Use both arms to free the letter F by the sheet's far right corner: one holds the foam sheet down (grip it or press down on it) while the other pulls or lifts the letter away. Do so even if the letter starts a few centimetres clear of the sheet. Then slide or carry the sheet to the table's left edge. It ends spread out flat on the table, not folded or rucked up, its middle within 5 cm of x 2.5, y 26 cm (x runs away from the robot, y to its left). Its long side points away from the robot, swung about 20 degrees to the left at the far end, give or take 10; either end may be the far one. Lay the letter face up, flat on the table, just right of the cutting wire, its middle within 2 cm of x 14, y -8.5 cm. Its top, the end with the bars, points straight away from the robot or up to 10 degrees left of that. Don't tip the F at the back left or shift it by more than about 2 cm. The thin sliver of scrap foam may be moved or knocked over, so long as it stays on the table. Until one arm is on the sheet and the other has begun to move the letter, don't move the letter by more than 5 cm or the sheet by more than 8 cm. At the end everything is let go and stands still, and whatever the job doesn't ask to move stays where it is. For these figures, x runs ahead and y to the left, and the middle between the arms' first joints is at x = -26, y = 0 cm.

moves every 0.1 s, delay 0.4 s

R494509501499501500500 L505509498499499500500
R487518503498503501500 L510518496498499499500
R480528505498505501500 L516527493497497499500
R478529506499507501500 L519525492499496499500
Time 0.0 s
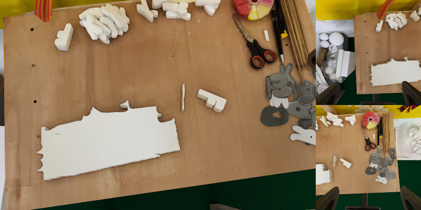C574 R568604298495588547600501507094 L432604288495588548600501509094

R480525507502509500500 L518521492501495500500
R482523509503511500500 L516522494501493500500
R482524509504512500500 L515524495501492500500
R482523510503512500500 L515525496501492500500
R482525510503513500494 L514525496500492500500
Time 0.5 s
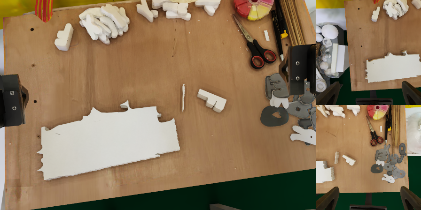C574 R561616298494592538600504508094 L438616285498592540600499508094

R482525511503513500494 L514525496500491500500
R483529511502513500500 L514525497500491500500
R483532512500513500500 L514527496500491500500
R483535513499514500500 L514527496500491500500
R483535512499514500500 L513526497499491499500
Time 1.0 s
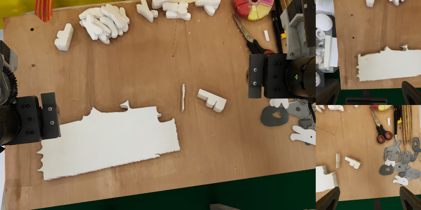C574 R550630299497593536600503499089 L447631281498595532599498513094

R484536510499515500500 L512527498499490499500
R484536510499515500500 L512530498498490499500
R485536510498515500500 L512532498496490500500
R487536509498515500500 L510532499494490500500
R491532507498515499500 L508529500495490500500
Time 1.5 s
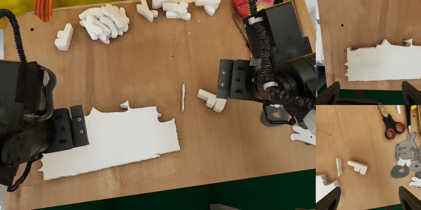C574 R542645301501595531599503487089 L454645277497597525598498519094

R494527505498514499500 L506525500496491500500
R496522504499512499500 L505521499496492500500
R498519502499510498500 L504517500497494500500
R499515500499508498500 L503513500497495501500
R501514500498507497500 L502511499497496501500
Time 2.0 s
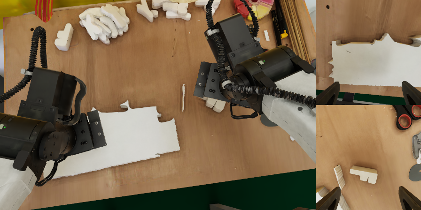C574 R535658303505597525596502473089 L458657275497599516596498528094

R502513499498507497500 L502510498497496500500
R503513498498507497500 L501511497496496500500
R503512498498506497500 L501512496496497500500
R503512498498506497500 L501512496495497500500
R504512497497505497500 L501510496495497500500
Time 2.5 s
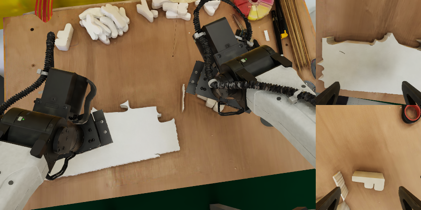C574 R534664304506597523594502465089 L459662276497599513594499533094

R504510497498504497500 L501507496496497500500
R504507497498503497500 L501504496497498500500
R504505496499502497500 L501502496
R504505496498502496500 L501502496
R504505496498502496500 L501502496
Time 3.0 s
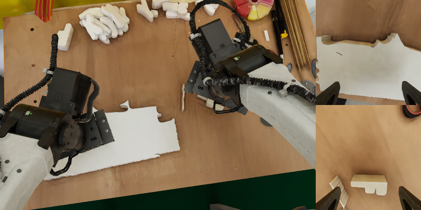C574 R533667305507598521592502460089 L459666276496599509593501536094

R504505496498502496500 L501502496
R504503496499501497500 L501501497
R503501497 L501501498
R503501498 L501501498
R502500498
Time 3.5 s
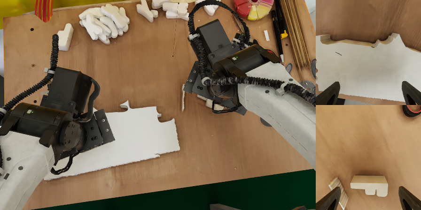C574 R533668305509598520591501459089 L459666276496600509593500537094

R501500498
R501500498
hold
hold
hold
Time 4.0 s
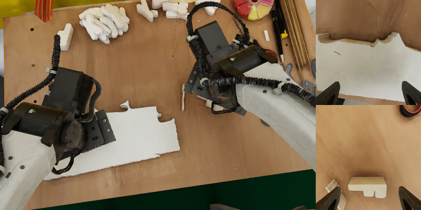C574 R534668304510597521591499458089 L460666275496600509593500537094

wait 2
R497506498 L499506497
R495511497 L498510495
R494511498 L498510496
R495512502 L500509501
R495512506 L501507506504500499500
R496514506 L501508507504500499500
R496513506 L502507507504500499500
R496510506 L502506507504500499500
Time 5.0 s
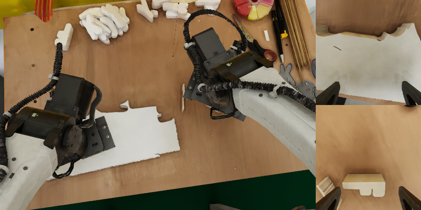C574 R534670302511598518591497459089 L459669272495600504593503537094

R496510507 L501507507503500499500
R496510507 L501509506503500499500
R496511506 L501510506503500499500
R497508506 L501510506
R497506506 L501510506
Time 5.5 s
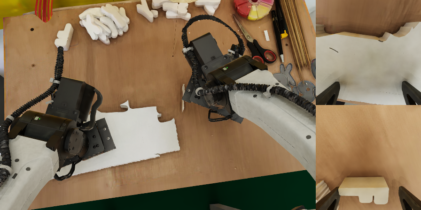C574 R534674301511598518591497459089 L459671272496600505593502537094

R497504506 L501510506
R497504505 L501510506
R498503505 L501510506
R498503505 L501510506
R498503504 L501510506
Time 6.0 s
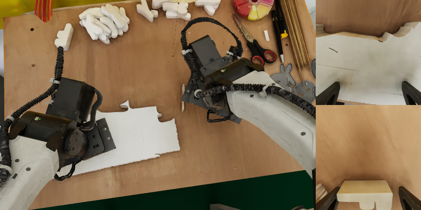C574 R533676302511598519591497459089 L459672272496600506593502537094

R498502503 L501510506
R499500502 L500510505
L500510505
L500510505
L500510505
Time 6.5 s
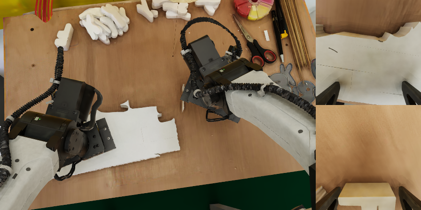C574 R533677303511598519591498458089 L459672272496600506593502537094

L501510505
R500500500500499500495 L500510505
R500500500500499500495 L500510505
R500500500500499500493 L500510505
R500500500500499500493 L500510505
R500500500500499500493 L500510505
R500500500500500500493 L500510505
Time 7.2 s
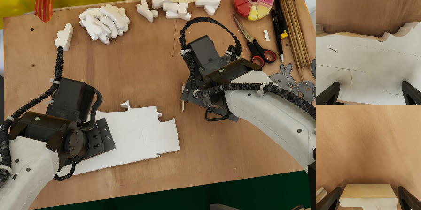C574 R533677303511597520591498458084 L459672272496600506593502537094

R500500500500500500493 L500509505
R500500500500500500493 L500510505
R500500500500500500493 L500510505
R500500500500500500493 L500510505
R500500500500500500493 L500510505
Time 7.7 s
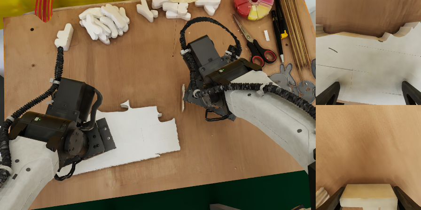C574 R533677303511597520591499458073 L459672272496600506593501537094

R500500500500500500493 L500510505
R500500500500500500493 L500510505
R500500500500500500495 L500510505
R500500500500500500506 L500509505
R502491500499498500500 L500509505
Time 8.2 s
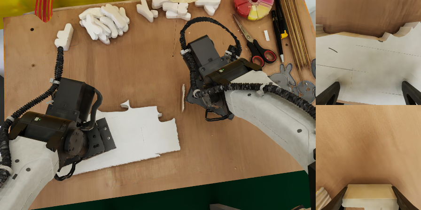C574 R533677303511597520591499458064 L459672272496600506593501537094

R504483500498497500500 L500510505
R510474501495491501500 L500510505
R514466501491485502500 L500510504
R517466502489480504500 L500509505
R517470499487476505500 L500509504
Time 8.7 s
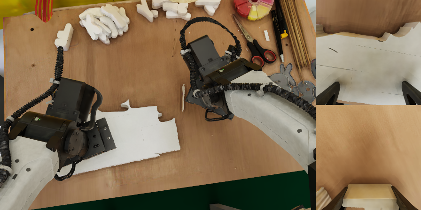C574 R533677303511597519591498460063 L459672272496600506593501537094

R514477494487476505500 L500509504
R511482492487477506500 L500509504
R505487492490469504500 L500501502
R500491493492462503500 L499492499
R496493494493450501500 L499482499
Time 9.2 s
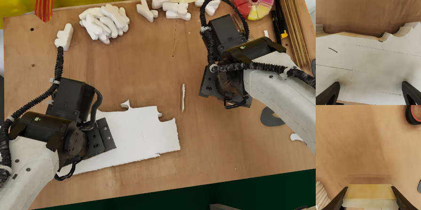C574 R540670305508599510597494478063 L459672272496600506593501537094

R496493496494442500500 L500473501
R496493498495436500500 L497469515
R496493499496433500500 L496468531503500500500
R496493499496451501500 L495477527
R496493499497457501500 L491491529
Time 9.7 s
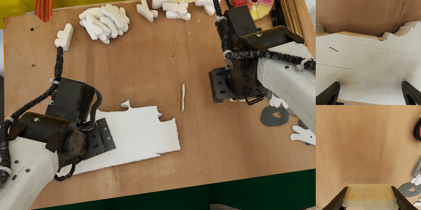C574 R543668304506600505597492525063 L459670271496600506593502537094

R496493499497463502500 L490498528
R496493499497465502500 L490498535
R496493499497470502500 L492496534
R496493499497476502500 L493496530503503500500
R496493499498482503500 L494498526504502499500
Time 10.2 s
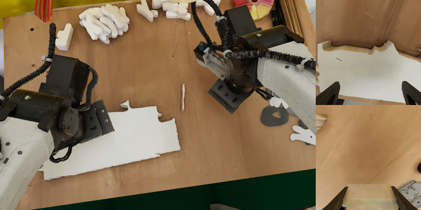C574 R543668304506600506564492577063 L459665281496600507592501538094

R496493499498486503500 L495499524504502499500
R496493499498489503500 L496498524505502499500
R496493499498491503500 L496497525505502499500
R496493499498493503500 L496496525506501499500
R496493499498493503500 L496496524506501499500
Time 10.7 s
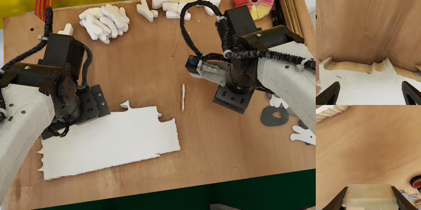C574 R543668304506600506540492591063 L457667288496600504593503538094

R496493499498494503500 L496497524506501499500
R496493499498495503500 L497496522506501499500
R496493499498496503500 L497495520505501499500
R496493499498498504500 L497493517505501499500
R496493499498499504500 L497493517505501499500
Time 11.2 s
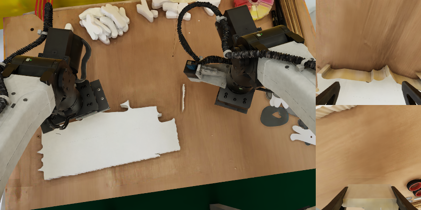C574 R543668304506600506530493595063 L456669292496600503593503537094

R496493499498499504500 L496493515505501500500
R497494499498500503500 L496493514505501500500
R498496499 L497495512504501500500
R499499498 L498497508503501500500
L499499505
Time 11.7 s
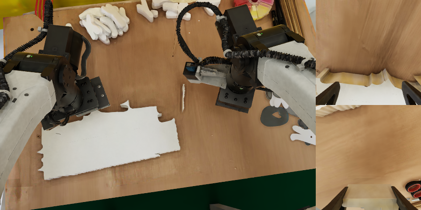C574 R542667304505600506527493596063 L456669294496600504593502537094

L500500502
hold
hold
hold
hold
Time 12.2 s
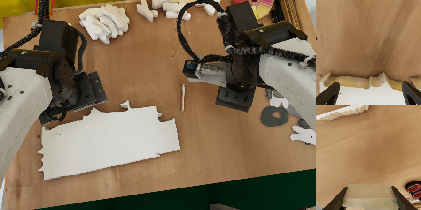C574 R542666303503600504527495596063 L455668296496600507593501536094

R500501501500499500500 L499505500
R500501502 L499509500
R500500503500496501500 L499516500
R499500505500494502500 L499522497
R497499508500493504500 L499525494
R496500510500492505500 L498525493
R494501511499491505500 L500515488
R492502512499491506500 L501506482
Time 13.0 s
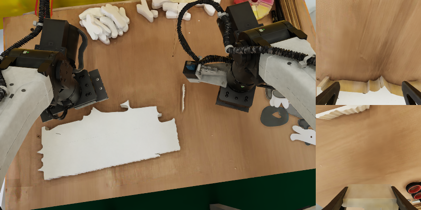C574 R542667304503600503526496597063 L455670299497599510593500536094

R489502513499491506500 L505502470499495500500
R488502512499491506500 L509497463500491500500
R487503512499491506500 L514493459502488500500
R486503511499491507500 L517493459502486500500
R485504511499491507500 L514496464501486501500
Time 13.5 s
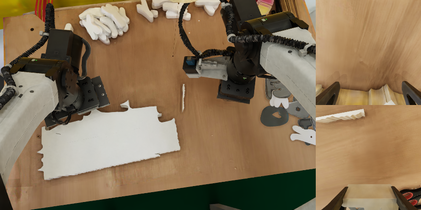C574 R540667308497600502517498598063 L455676295496600506593501537094

R484505511499491507500 L509498470500486501500
R483505512499491507500 L500492482500489502500
R482505512499490507500 L494484490500492502500
R481505511499490507500 L492474492499495503500
R479505509499490507500 L493465492499497503500
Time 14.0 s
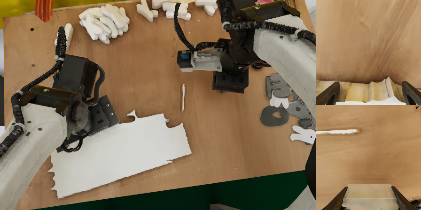C574 R535669314490599501508500600063 L462675283497600508588499547094

R479506507499490507500 L500464487498499502500
R478506506499491507500 L505469479496501502500
R478506505499491506500 L515478468494502502500
R479505504500491506500 L525484461493503502500
R480505503500492505500 L529486460494502501500
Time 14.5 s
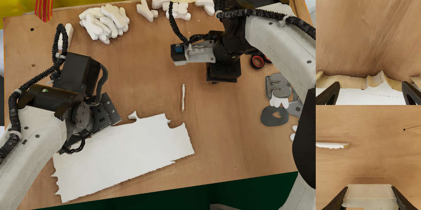C574 R531672320483598499498501600063 L463667285497599511587497550094

R481504502500493505500 L530489461495500501500
R481504503500493505500 L530491462495498500500
R481505503500494504500 L530493463496498500500
R482505502500495504500 L530495463496497500500
R482505501500496503500 L530497463496497500500
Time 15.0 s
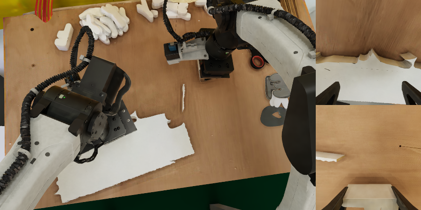C574 R526674322478597497491501600063 L473662276497600506590500543094

R483504501501497503500 L529499464496497500500
R484503502501497503500 L527502467495497500500
R486502502501498503500 L523505470495496501500
R487502503501499502500 L519507474495496501500
R488502503 L516507478496497501500
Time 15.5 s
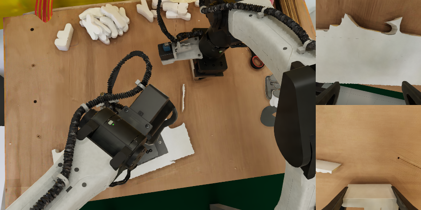C574 R522676322476597495487502599063 L489662266499600505592499538094

R488502503 L514505483497497500500
R489502502 L510503488498497500500
R490502502 L509502490499497499500
R490502502 L508503491
R491502502 L508504490
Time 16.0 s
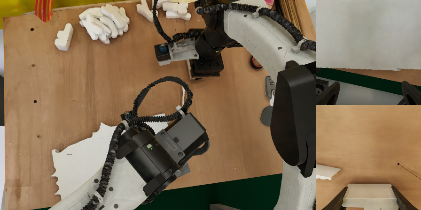C574 R520676323475597494485502599063 L497665258498600501593502537094

R490502502 L507505490498499500500
R491501502 L506505489
R494501502 L506505489
R497500502 L505504490
L503502492
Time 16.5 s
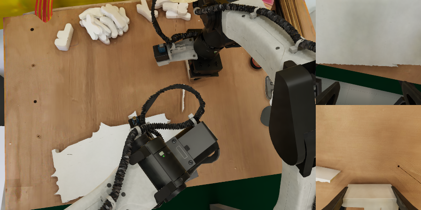C574 R520677322475597494485502599063 L500666256499600501592500538094

L500501493
L500500493
L499500493
L499500494
L499500495
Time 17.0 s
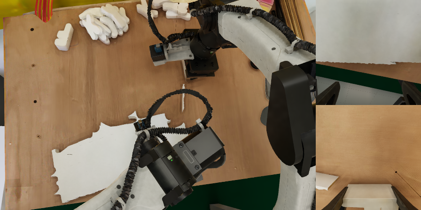C574 R518677323474596495485501599063 L503667255500600500593500538094

L498500496
L498500497
L497500497
L497500498
L497500498
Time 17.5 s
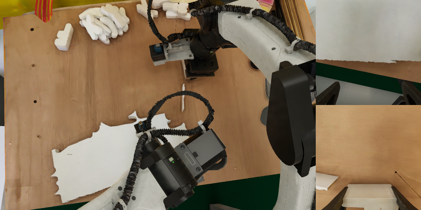C574 R517677323474596495485501599063 L503667254500600500592500539094

L497500498
L497500498
L497500498
L497500498
L497500499
L498500499
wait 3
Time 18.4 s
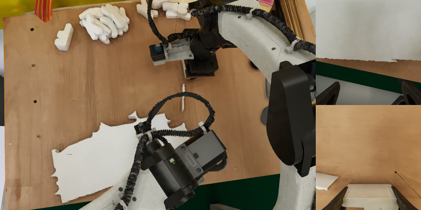C574 R517677323474596495485501599063 L503667254500600499592501539094

hold
R500500500500500500524 L503501501
R500500500500500500524 L507501502500501500500
R511497500500500500514 L508507502500502500500
R521494500 L509513503
R533489498500499499500 L508518504500502499500
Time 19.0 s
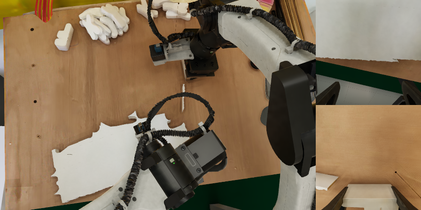C574 R517677323474596495485501599073 L503667253499600499592501539094

R542483496 L509521505501502498500
R533483492500498498500 L508518505501502498500
R532476489501497496500 L508517505501502498500
R533468487501497494500 L508516505502502497500
R528470487501497494500 L507514504502502497500
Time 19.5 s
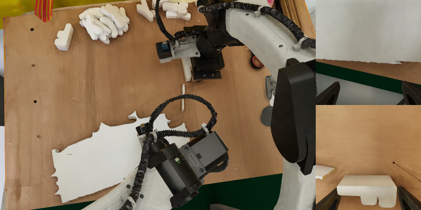C574 R524677325474596496487501599086 L503670253497600498592504538094

R533467487501498490500 L506511506501502498500
R537463488502498487500 L506508510501502498500
R529466489502498488500 L506507509501502498500
R529463491503498487500 L505506517502500497500
R528462490503499485500 L505505525502497497500
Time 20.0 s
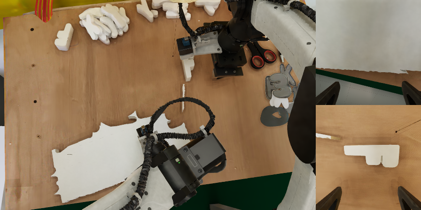C574 R534672324477597495486502599086 L503674253497600498592503538094

R523469490502499487500 L504504537502490497500
R518474490502499491500 L507503545502484497500
R513480491502499494500 L507501551503480496500
R510483492502499495500 L504501552503478497500
R509483493502499496500 L498501550502476498500
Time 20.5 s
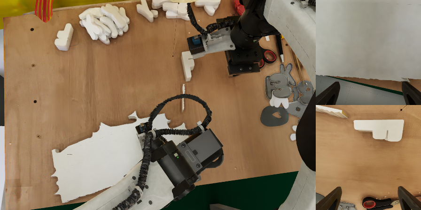C574 R542665324490599497485501599086 L501676256496600496591505541094

R509483493502499496500 L495502550502475498500
R507485493501499497500 L490502547501474499500
R505492495 L486502545501474500500
R503499496 L482502543500474500500
R502503498 L478503541500474500500
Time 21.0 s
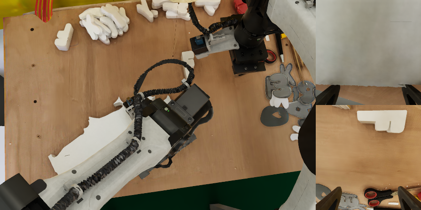C574 R544662323493600498485501599086 L501675274499600498577502564094

R501503500 L474503539499473501500
R500503500 L472504537499473501500
R500503500 L469504534499474501500
R500503500 L467504532499474501500
R499503500 L464504529499474501500
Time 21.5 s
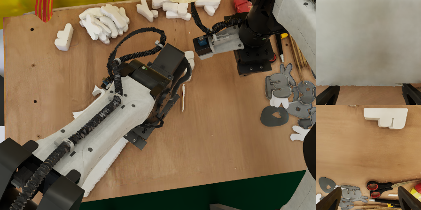C574 R545659322496600499484500599086 L494675291500600500552500585094

R499503500 L463504528499474501500
R499503500 L460504525499473501500
R499503500 L459504523498473501500
R499503500 L457504520498474501500
R499503500 L457505518498474501500
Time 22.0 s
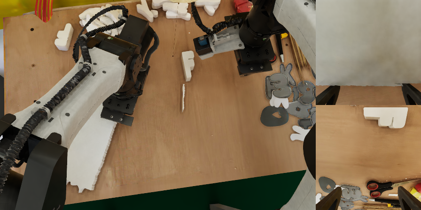C574 R545659322496600499484500599086 L481675302500600500523500597094

R499503500 L456505514499474500500
R500502500 L455505512499474500500
R499502500 L455505509499474500500
R499502500 L456505508499474500500
R500502500 L462505506499477500500
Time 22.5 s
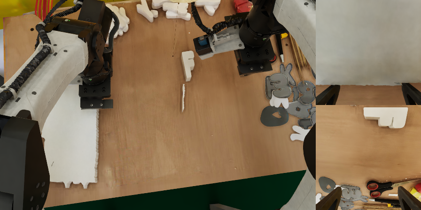C574 R545659322496600499484500599086 L465675309500600500490500600094

R500502500 L467505505499480500500
R499502500 L477505504499486500500
R500502500 L483505503499489500500
R500502500 L489504503499493500500
R500502500 L492505503499495500500
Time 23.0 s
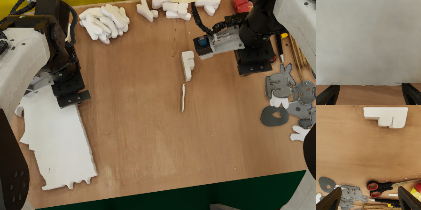C574 R545659322496600499484500599086 L449675310501600500461500592094

R500502500 L497497504498498501500
L501491506498500502500
L503477503498504504500
L502469497496507505500
L503466491495509507500
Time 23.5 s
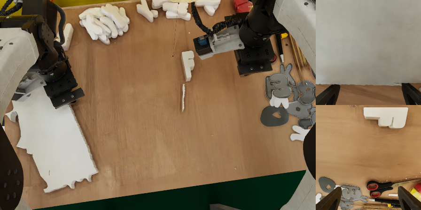C574 R545659322496600499484500599086 L447675310501600500455501589094

L499472491496508506500
L496474488497508506500
L494473487499508506500
L494470490501508506500
L495469494502508506500
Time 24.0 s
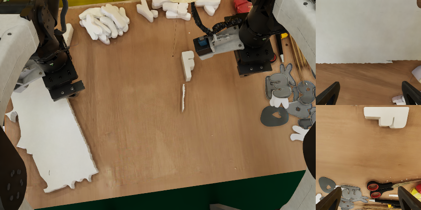C574 R545659321496600498484501599086 L449666311498600497460502592094

L495473496502507506500
L494478496501506505500
L494481496501506505500
L494480497502505505500
L495479498503505505500
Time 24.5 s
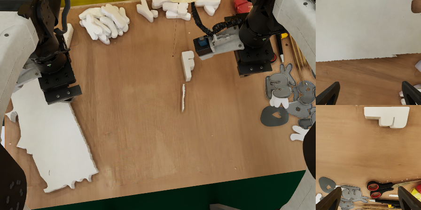C574 R545659321496600498484501599086 L449659307495600494466504594094

L495479498503505505500
L495482500503504504500
L494485501503504504500
L494487502503503503500
L494488502503503503500
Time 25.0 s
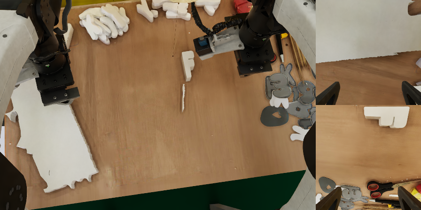C574 R545659321496600498484501599086 L450656305493599493470505595094

L495488503503502503500
L495488503503502503500
L495489503503502503500
L496493501502501502500
L498497500
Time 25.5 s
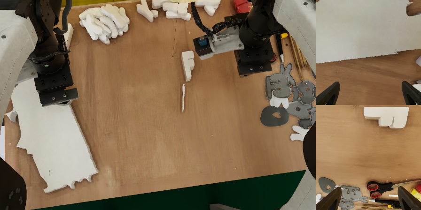C574 R545659322495600499484501599086 L449655305492599493471505596094

hold
hold
hold
hold
hold
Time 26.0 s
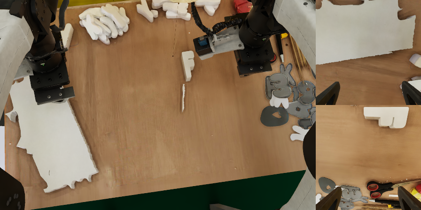C574 R545659322495600499484501599086 L448652305489599495473501596094

hold
hold
hold
hold
hold
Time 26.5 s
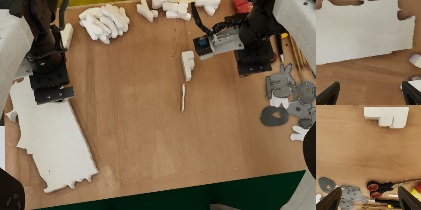C574 R545659322495600499484501599086 L448652305489599496473501596094

hold
hold
hold
hold
hold
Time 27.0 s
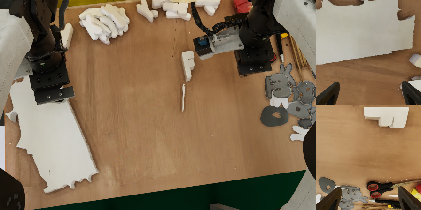C574 R545659322495600499484501599086 L448652305489599496473501596094

hold
hold
hold
hold
hold
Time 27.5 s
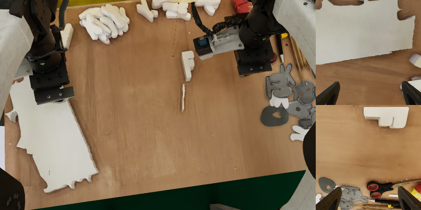C574 R545659322495600499484501599086 L448652305489599496473501596094

done
